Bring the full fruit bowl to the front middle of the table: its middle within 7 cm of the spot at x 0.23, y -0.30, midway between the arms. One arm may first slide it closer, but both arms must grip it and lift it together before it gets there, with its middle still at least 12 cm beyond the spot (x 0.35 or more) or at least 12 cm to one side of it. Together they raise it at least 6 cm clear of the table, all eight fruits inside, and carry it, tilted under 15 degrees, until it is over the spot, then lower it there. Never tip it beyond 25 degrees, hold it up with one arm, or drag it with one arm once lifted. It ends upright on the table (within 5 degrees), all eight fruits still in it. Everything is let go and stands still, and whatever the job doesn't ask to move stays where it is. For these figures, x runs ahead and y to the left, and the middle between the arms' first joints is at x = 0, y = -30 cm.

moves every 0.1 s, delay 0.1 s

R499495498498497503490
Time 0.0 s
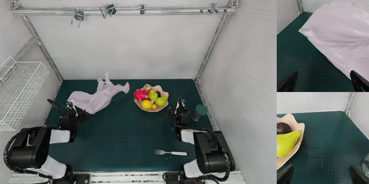C550 R563694378517543589598498483093 L397699375477546586596496528092

R499490497495495507490
R499482502492491512485
R497472511491488517490
R494475520489485520484
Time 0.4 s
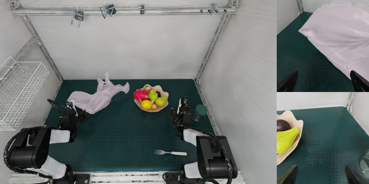C550 R566692378512549586599502485076 L397699375477546586596496528092

R491486520486483521489
R489498519483481522485
R488506518481480523490
R488506518482480523485
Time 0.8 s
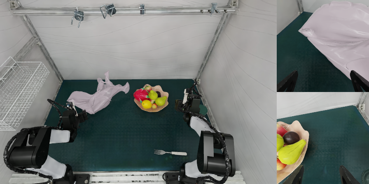C550 R568685387493558581598519495057 L397699375477546586596496528092

R487503518484480523489
R487502518485480523494
R487502517485480523500
R487502516485480523500
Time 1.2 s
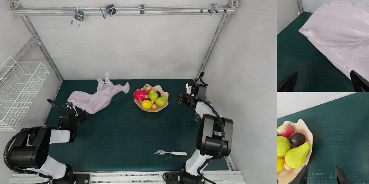C550 R569687396470566569592539503044 L397699375477546586596496528092

R487501514485480523500
R486502512485480524500
R485503511484480525500
R482504505485481524500
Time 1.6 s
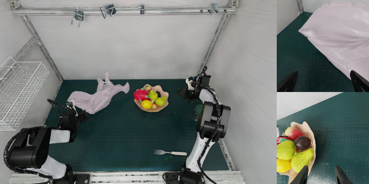C550 R569688407448566554582556510044 L397699375477546586596496528092

R480504500485483522500
R477504492488488517500
R477502490492492513500
R478501489495495510500
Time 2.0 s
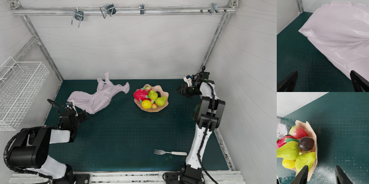C550 R568692412434563540572568512044 L397699375477546586596496528092

R480500494497496508500
R481501495498496507500
R482502497498497507500
R483504498498497507500
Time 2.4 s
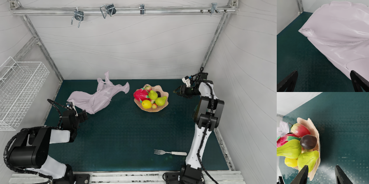C550 R565693411432562538570570512044 L397699375477546586596496528092

R483504499498498507500
R485503499498498506500
R487503497498498506500
R489501497498498506500
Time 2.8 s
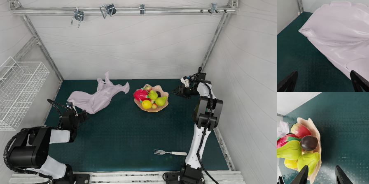C550 R563693411431562538570570512044 L397699375477546586596496528092

R490501496498498506500
R490501496498498506500
R491501496498498506500
R491501496498498506500
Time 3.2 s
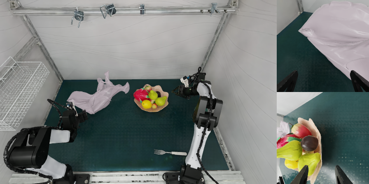C550 R562693411430561538569571513044 L397699375477546586596496528092

R493501497498498504500
R495502497498499503500
R498501497
R500499498
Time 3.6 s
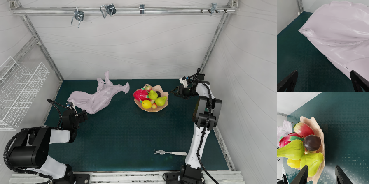C550 R560694411427559536566574513044 L397699375477546586596496528092

hold
hold
hold
hold
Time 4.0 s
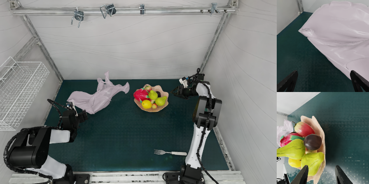C550 R560694410427558535565575512044 L397699375477546586596496528092

hold
R497505506 L507500494498500497493
R492510511 L515499489497500493493
R484517516 L527497482495500488489
R479521521 L535495477494499485493
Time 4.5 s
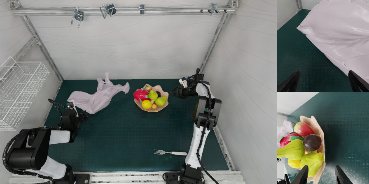C550 R559695411427558535565575511044 L399699374479548585596493527084

R484514518 L525500480494498488500
R486513518503501498500 L524505480491496487492
R488512519503502497500 L526508480489495486492
R492510517503502497500 L522504485491496489500
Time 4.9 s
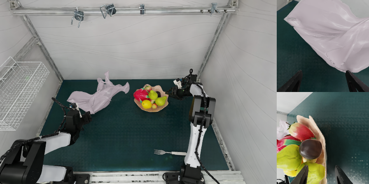C550 R552701414425558533564576511044 L410698369488555583595481526074

R493511514502502497500 L526495490493496488493
R495509513503502496500 L528492493493494487493
R499505512503502496500 L522492494495495489500
R501505509503502496478 L526492495494495488493
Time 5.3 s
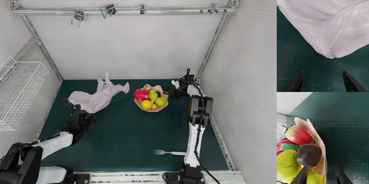C550 R548703417425557533563577511044 L421699366496563578592472527066

R502505507502501496478 L528493494493494487493
R503505507502501496488 L523493497495495489500
R503505506502501496477 L528493498494496488492
R503504506502501496477 L529497497492495487492
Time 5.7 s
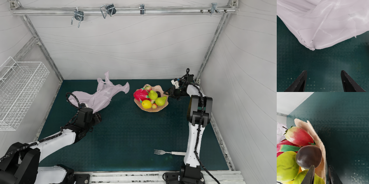C550 R548704417425557534564576511016 L430697365503566575587462530058

R502501506503501497492 L524498498493496490500
R500498505503501499500 L531497499492497488493
R500498505 L533498499491497486493
R500498505 L528499499492498488500
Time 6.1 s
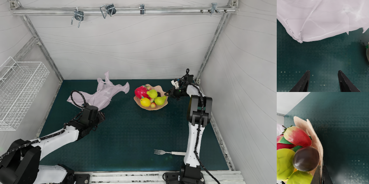C550 R549705418427559534565575511003 L439695365509570571582454535048

R501496501502503499498 L532497500492498487500
R503495497501506499498 L535498500491498486500
R502494496500505499498 L530498501493499489500
R504494491500511499498 L533497502492499487500
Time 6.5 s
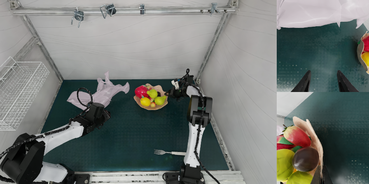C550 R549705418427558537565575511003 L449695366518573566575446539046

R506494485499517499498 L535497502491498486500
R505494487500515498498 L530497502493499488500
R506494485498518498498 L534496503492499487500
R507494483498521500498 L536496503491499486500
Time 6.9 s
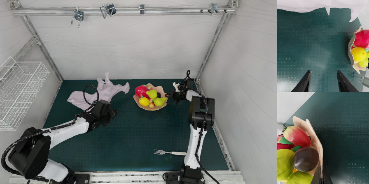C550 R549705414433558546567574504003 L459694367527574562568440543046

R507494485498518499498 L531496504493499488500
R507494484497520500498 L535496504493500487500
R506494483498522501498 L537497504492499486500
R507494486498519500498 L532496505493499488500
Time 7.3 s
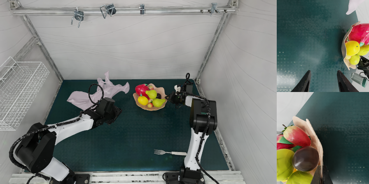C550 R549705409442558557567574492003 L469693369535574557559435547046

R507494484498521500498 L536495506493500486500
R506494484498523500498 L538494507492500485500
R507494486499520499498 L532494507494500488500
R506494485499521499498 L537494508494500486500
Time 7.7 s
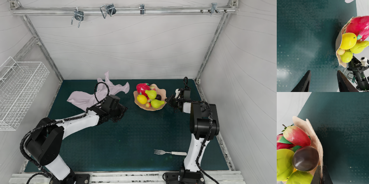C550 R548705404454559566565574479003 L479693371544573552551432553046

R506495486499521500498 L538493509494500485500
R507494487500519499498 L534493510495500486500
R509494490500516499498 L533494510495500487500
R510495493500514499498 L529495509496500488500
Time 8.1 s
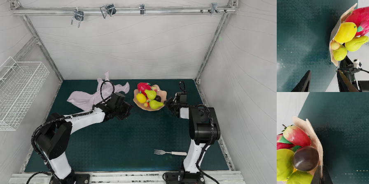C550 R547705399465560572561573469003 L488693374552571548543430557046

R509495494500511499498 L527495509497500489500
R510495496500509499498 L523499508498500492500
R511495497500507499498 L519501507499500494500
R511496497500505499498 L517501508501500496500
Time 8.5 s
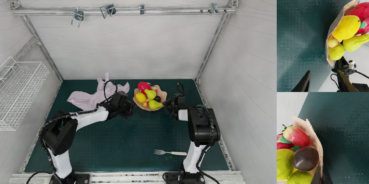C550 R546705398469559574558574465003 L494695376556569546537430561046

R511496498500505498498 L515500507501501497500
R511496498500504498498 L513498506501501497500
R511496498500504498498 L512498507502501497500
R511495498500504498498 L512499507502501497500
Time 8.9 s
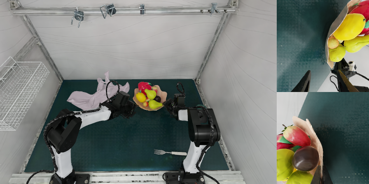C550 R546705398469559574558574465003 L496696377557568545536429561046

R510496498500504498498 L513501507
R509496499500503498498 L511499505
R507497500 L510497504
R505497501 L508495503
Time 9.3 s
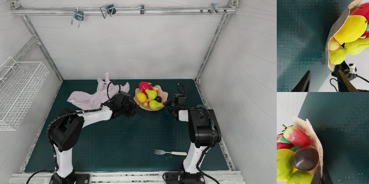C550 R547705397472560575558573463003 L497698378557568546536429561046

R503498502 L508495503
R502498502 L508495502
R501498502 L508495502
R501498502 L507496502
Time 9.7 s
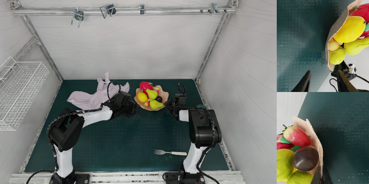C550 R548704397472561575557573462003 L498698379558567546535429560046

R501498502 L504498501
R500498502
R500498502
R500498502
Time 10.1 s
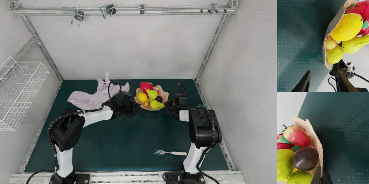C550 R548704397472561575558573462003 L499697379559566546535428560046

R500498502
R500498502
R500498502
R500498501
R500498501
R500498501
R500498501
R500498501
R500498501
R500498501
R500498501
R500499501
R500499501
R499498501
R500498501 L506507506
R500498501 L513513513
R500499501 L521520519
L525521520
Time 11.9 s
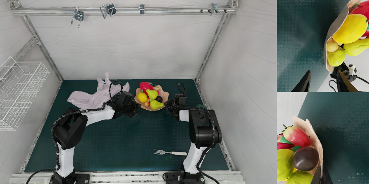C550 R549704397472561575558572463003 L501700381559567545535428560046

L521513516501500499494
L515506513501500499494
L508498509502499499478
L504494506502499499481
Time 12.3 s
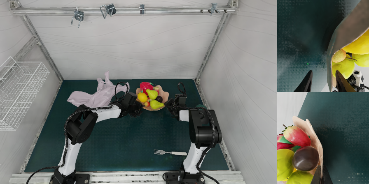C550 R549704397472561575558572463003 L507707385559568544536429561036

L502495503501499499490
L501495503
L501496503
L501496503
L501496502501499500478
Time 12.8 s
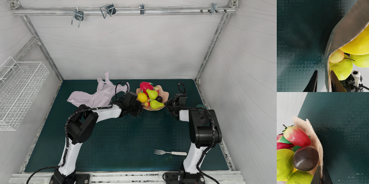C550 R549704397472561575558572463003 L508707386559567544535429561022

L501497502501500500478
L500498501501500500492
L499498502
L499498502
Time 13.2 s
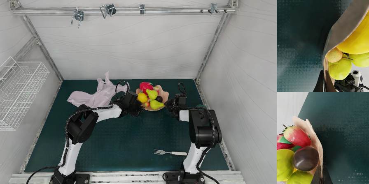C550 R549704397473560575559572464003 L508707386559567545536428560003

L499498501
L499498501
L500498501
R499498497497501501498 L498496499499499501498
R499497494495500501498 L496493497498499502498
R499486492494501501498 L495481496498499503498
R499475490494501501498 L494470495498499503498
R498464489496501502498 L493458494499499503498
R496455491 L490449494500498503498
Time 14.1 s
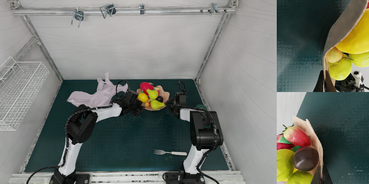C550 R550701396475564573559569460003 L509704385560568542537430562003

R492451490500500502498 L487444492502498502498
R490450489501499502498 L486444490503497502498
R487456489502499503498 L485451489503497501498
R485462491504498503498 L486457489504497500498
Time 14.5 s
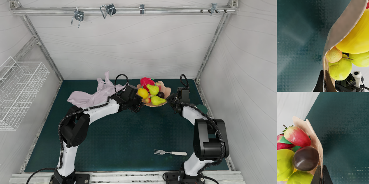C550 R549687394475563574559570460003 L508690383560568543537429560003

R487476494503498503498 L488470492503498501498
R490486497502498503498 L491480494
R491492499 L492487497
R492493499 L493488497
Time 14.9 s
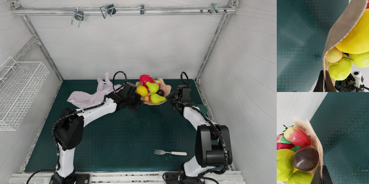C550 R548680392475561575559571462003 L507683382560567544537428559003

R492493499 L493488497
R492493499 L493488498
R493493500 L493488498
R495493501 L495490499
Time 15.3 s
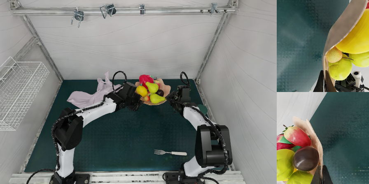C550 R547680392474561575558572462003 L506683381559568544537429559003

R498495501 L498492500
L500496500
L502498500
R501502500 L502499500
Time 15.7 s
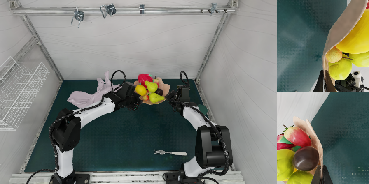C550 R545678392472559576558573464003 L505681381558567546537428559003

R501502500 L502499500
R501502500 L502499500
R501502500 L502499500
R502502500 L502499500
R501502500 L502499500
R501502500 L502499500
R501502500 L502499500
L502499500
L502499500
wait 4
R501502495499503500498 L498496498502499498498
R500503489499506500498 L495492495503498497498
R494504477498507500498 L487492483503497497498
R490503467498509500498 L481489473503497497498
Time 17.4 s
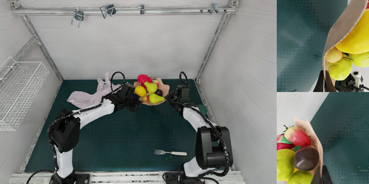C550 R545679390472560575559572464003 L504682379559567546536428559003

R491502468498509500498 L480487474503496497498
R493504468497510500498 L480489474503496498498
R495507468496511500498 L480493473501496499498
R495512464495511500498 L478497469500496500498
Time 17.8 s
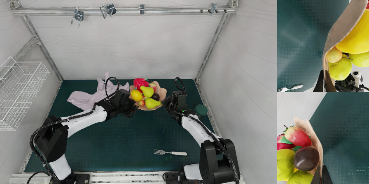C550 R538677380472559576559573465003 L498680369559566547535427558003

R501512474494512500498 L484497479500496500498
R502511475495512499498 L483498479500495500498
R501512474495512498498 L481500477499495500498
R499514468495512498498 L477502470499495501498
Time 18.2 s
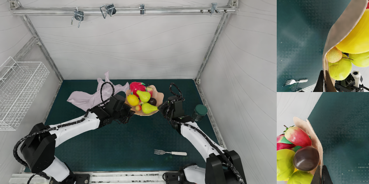C550 R532677371472559576559573465003 L492680359558566547535427559003

R499511466496512498498 L476501468499495502498
R499510467497512498498 L475502468499496502498
R504512475496513497498 L479503475498496503498
R504512475496513497498 L478505474498496503498
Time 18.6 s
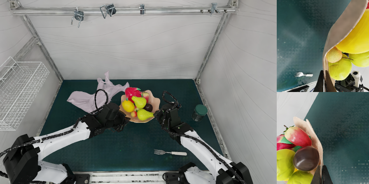C550 R525677360471559576559573466003 L485680348558566548534427559003

R503512474497512497498 L476507472497496503498
R501511470498513497498 L474507468498495503498
R501509471499513498498 L474507468498495503498
R500507476501513500498 L477506472499495502498
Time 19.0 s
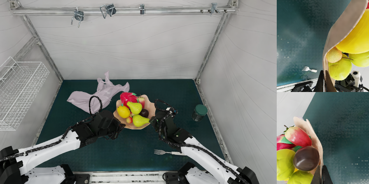C550 R519677350470559575559573466003 L479680338557566548534427560003

R499506479503514501498 L479507476500495501498
R494510481504512504498 L484510478502495498498
R488511482505510507498 L488511479503496495498
R487518486505507507498 L495516485503497494498
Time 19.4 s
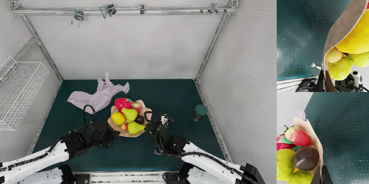C550 R513680340469558575559574468003 L473682328557565550533426559003

R486520491505504508498 L502516492505499493498
R490522498504503507498 L507516499505500493498
R491521501504502506498 L510514502505501493498
R493518503504502506498 L511511504504501494498
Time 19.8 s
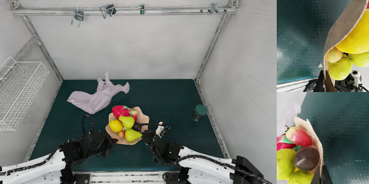C550 R509689335467557575559575470003 L470692323557565550532426559003

R495518503503502505498 L512511505504501495498
R497518502502503504498 L512511505503501495498
R499518501502503502498 L511512504503501496498
R500516501501503502498 L510510504502501497498
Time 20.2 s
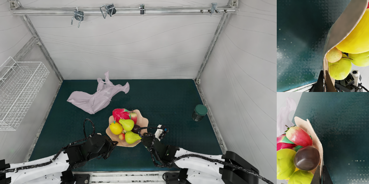C550 R509697335467557575559575470003 L469700322557565550532426559003

R501515501501503501498 L509510503502501497498
R504517499500503498498 L505512501501501500498
R508520497499502496498 L502515499499501502498
R508516497499503496498 L502511500
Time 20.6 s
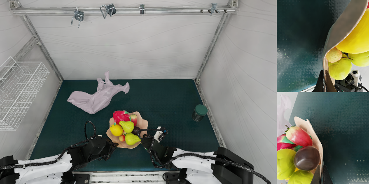C550 R509702335467557575559575469003 L469704322557565550532426560003

R508512498499503496498 L502508500
R508510498500502496498 L502506500
R507509499500502496498 L502505500
R508509499500502496528 L502505500500501502529
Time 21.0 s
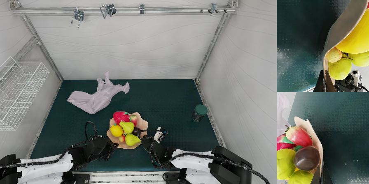C550 R509703335467558575559574469003 L469705322557565549532427560003

R508509499500502496528 L502505501500501502529
R507509498500501494520 L500506500500501503520
R508514494498499490500 L497510497499501505500
R507513494498497490500 L496508497499501505500
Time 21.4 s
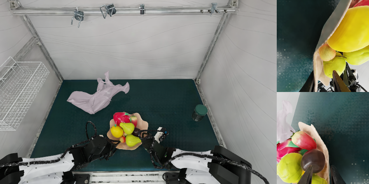C550 R509702336468555577554578467030 L471705322559563550530425559030

R506511494498497492500 L496507498499501504500
R506505490498497493500 L492502496499500504500
R505498487498497495500 L489497494499500504500
R507485480499498497512 L482486488499500504511
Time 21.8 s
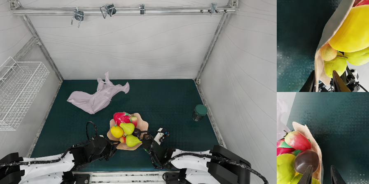C550 R511704335471558576558574467030 L471705322559564549531426559030

R511476475500499498512 L477477483500500503511
R512472474499501498539 L475474481499500504539
R514471478499503498533 L474477482498499506534
R513482487498504497518 L479492487496498508518
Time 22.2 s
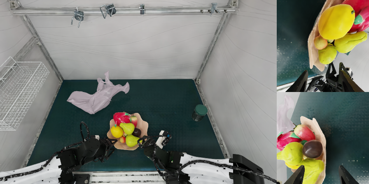C550 R512696327466556576559575471065 L467694318563559551528422556065

R512493494498504496500 L483504491495498509500
R510500499498504496500 L487512495495498508500
R504497500 L490509498496498506500
R500494501 L493504499498498504500
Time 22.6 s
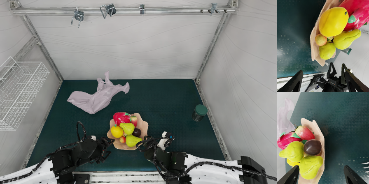C550 R515694324470558576561573468074 L464692315561562550532424557074

R498492501 L495502500498498503500
R498493501 L496501500
R498496500 L498499501
hold
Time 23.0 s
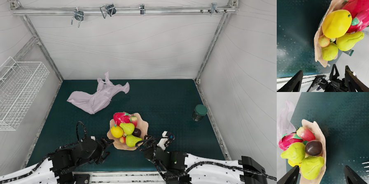C550 R515693325471558576560573467074 L463693315558565549533426559074

hold
hold
hold
hold
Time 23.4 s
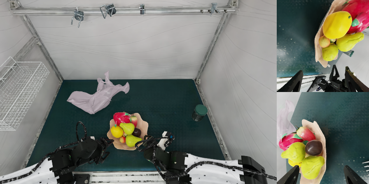C550 R515693325471558576560573467074 L462693315558565549533426559074

hold
hold
hold
hold
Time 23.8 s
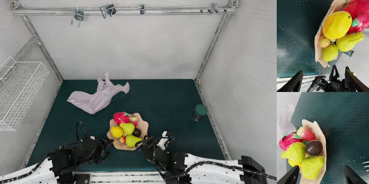C550 R515693325471558576560573467074 L462693315558565549533426559074

hold
hold
hold
hold
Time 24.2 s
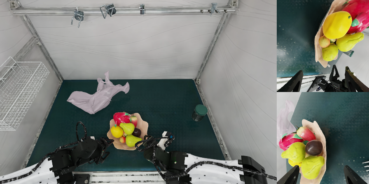C550 R515693325471558576560573467074 L462693315558565549533426559074

hold
hold
hold
hold
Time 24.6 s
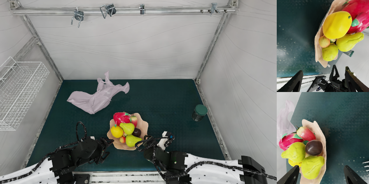C550 R515693325471558576560573467074 L462693315558565549533426559074

done
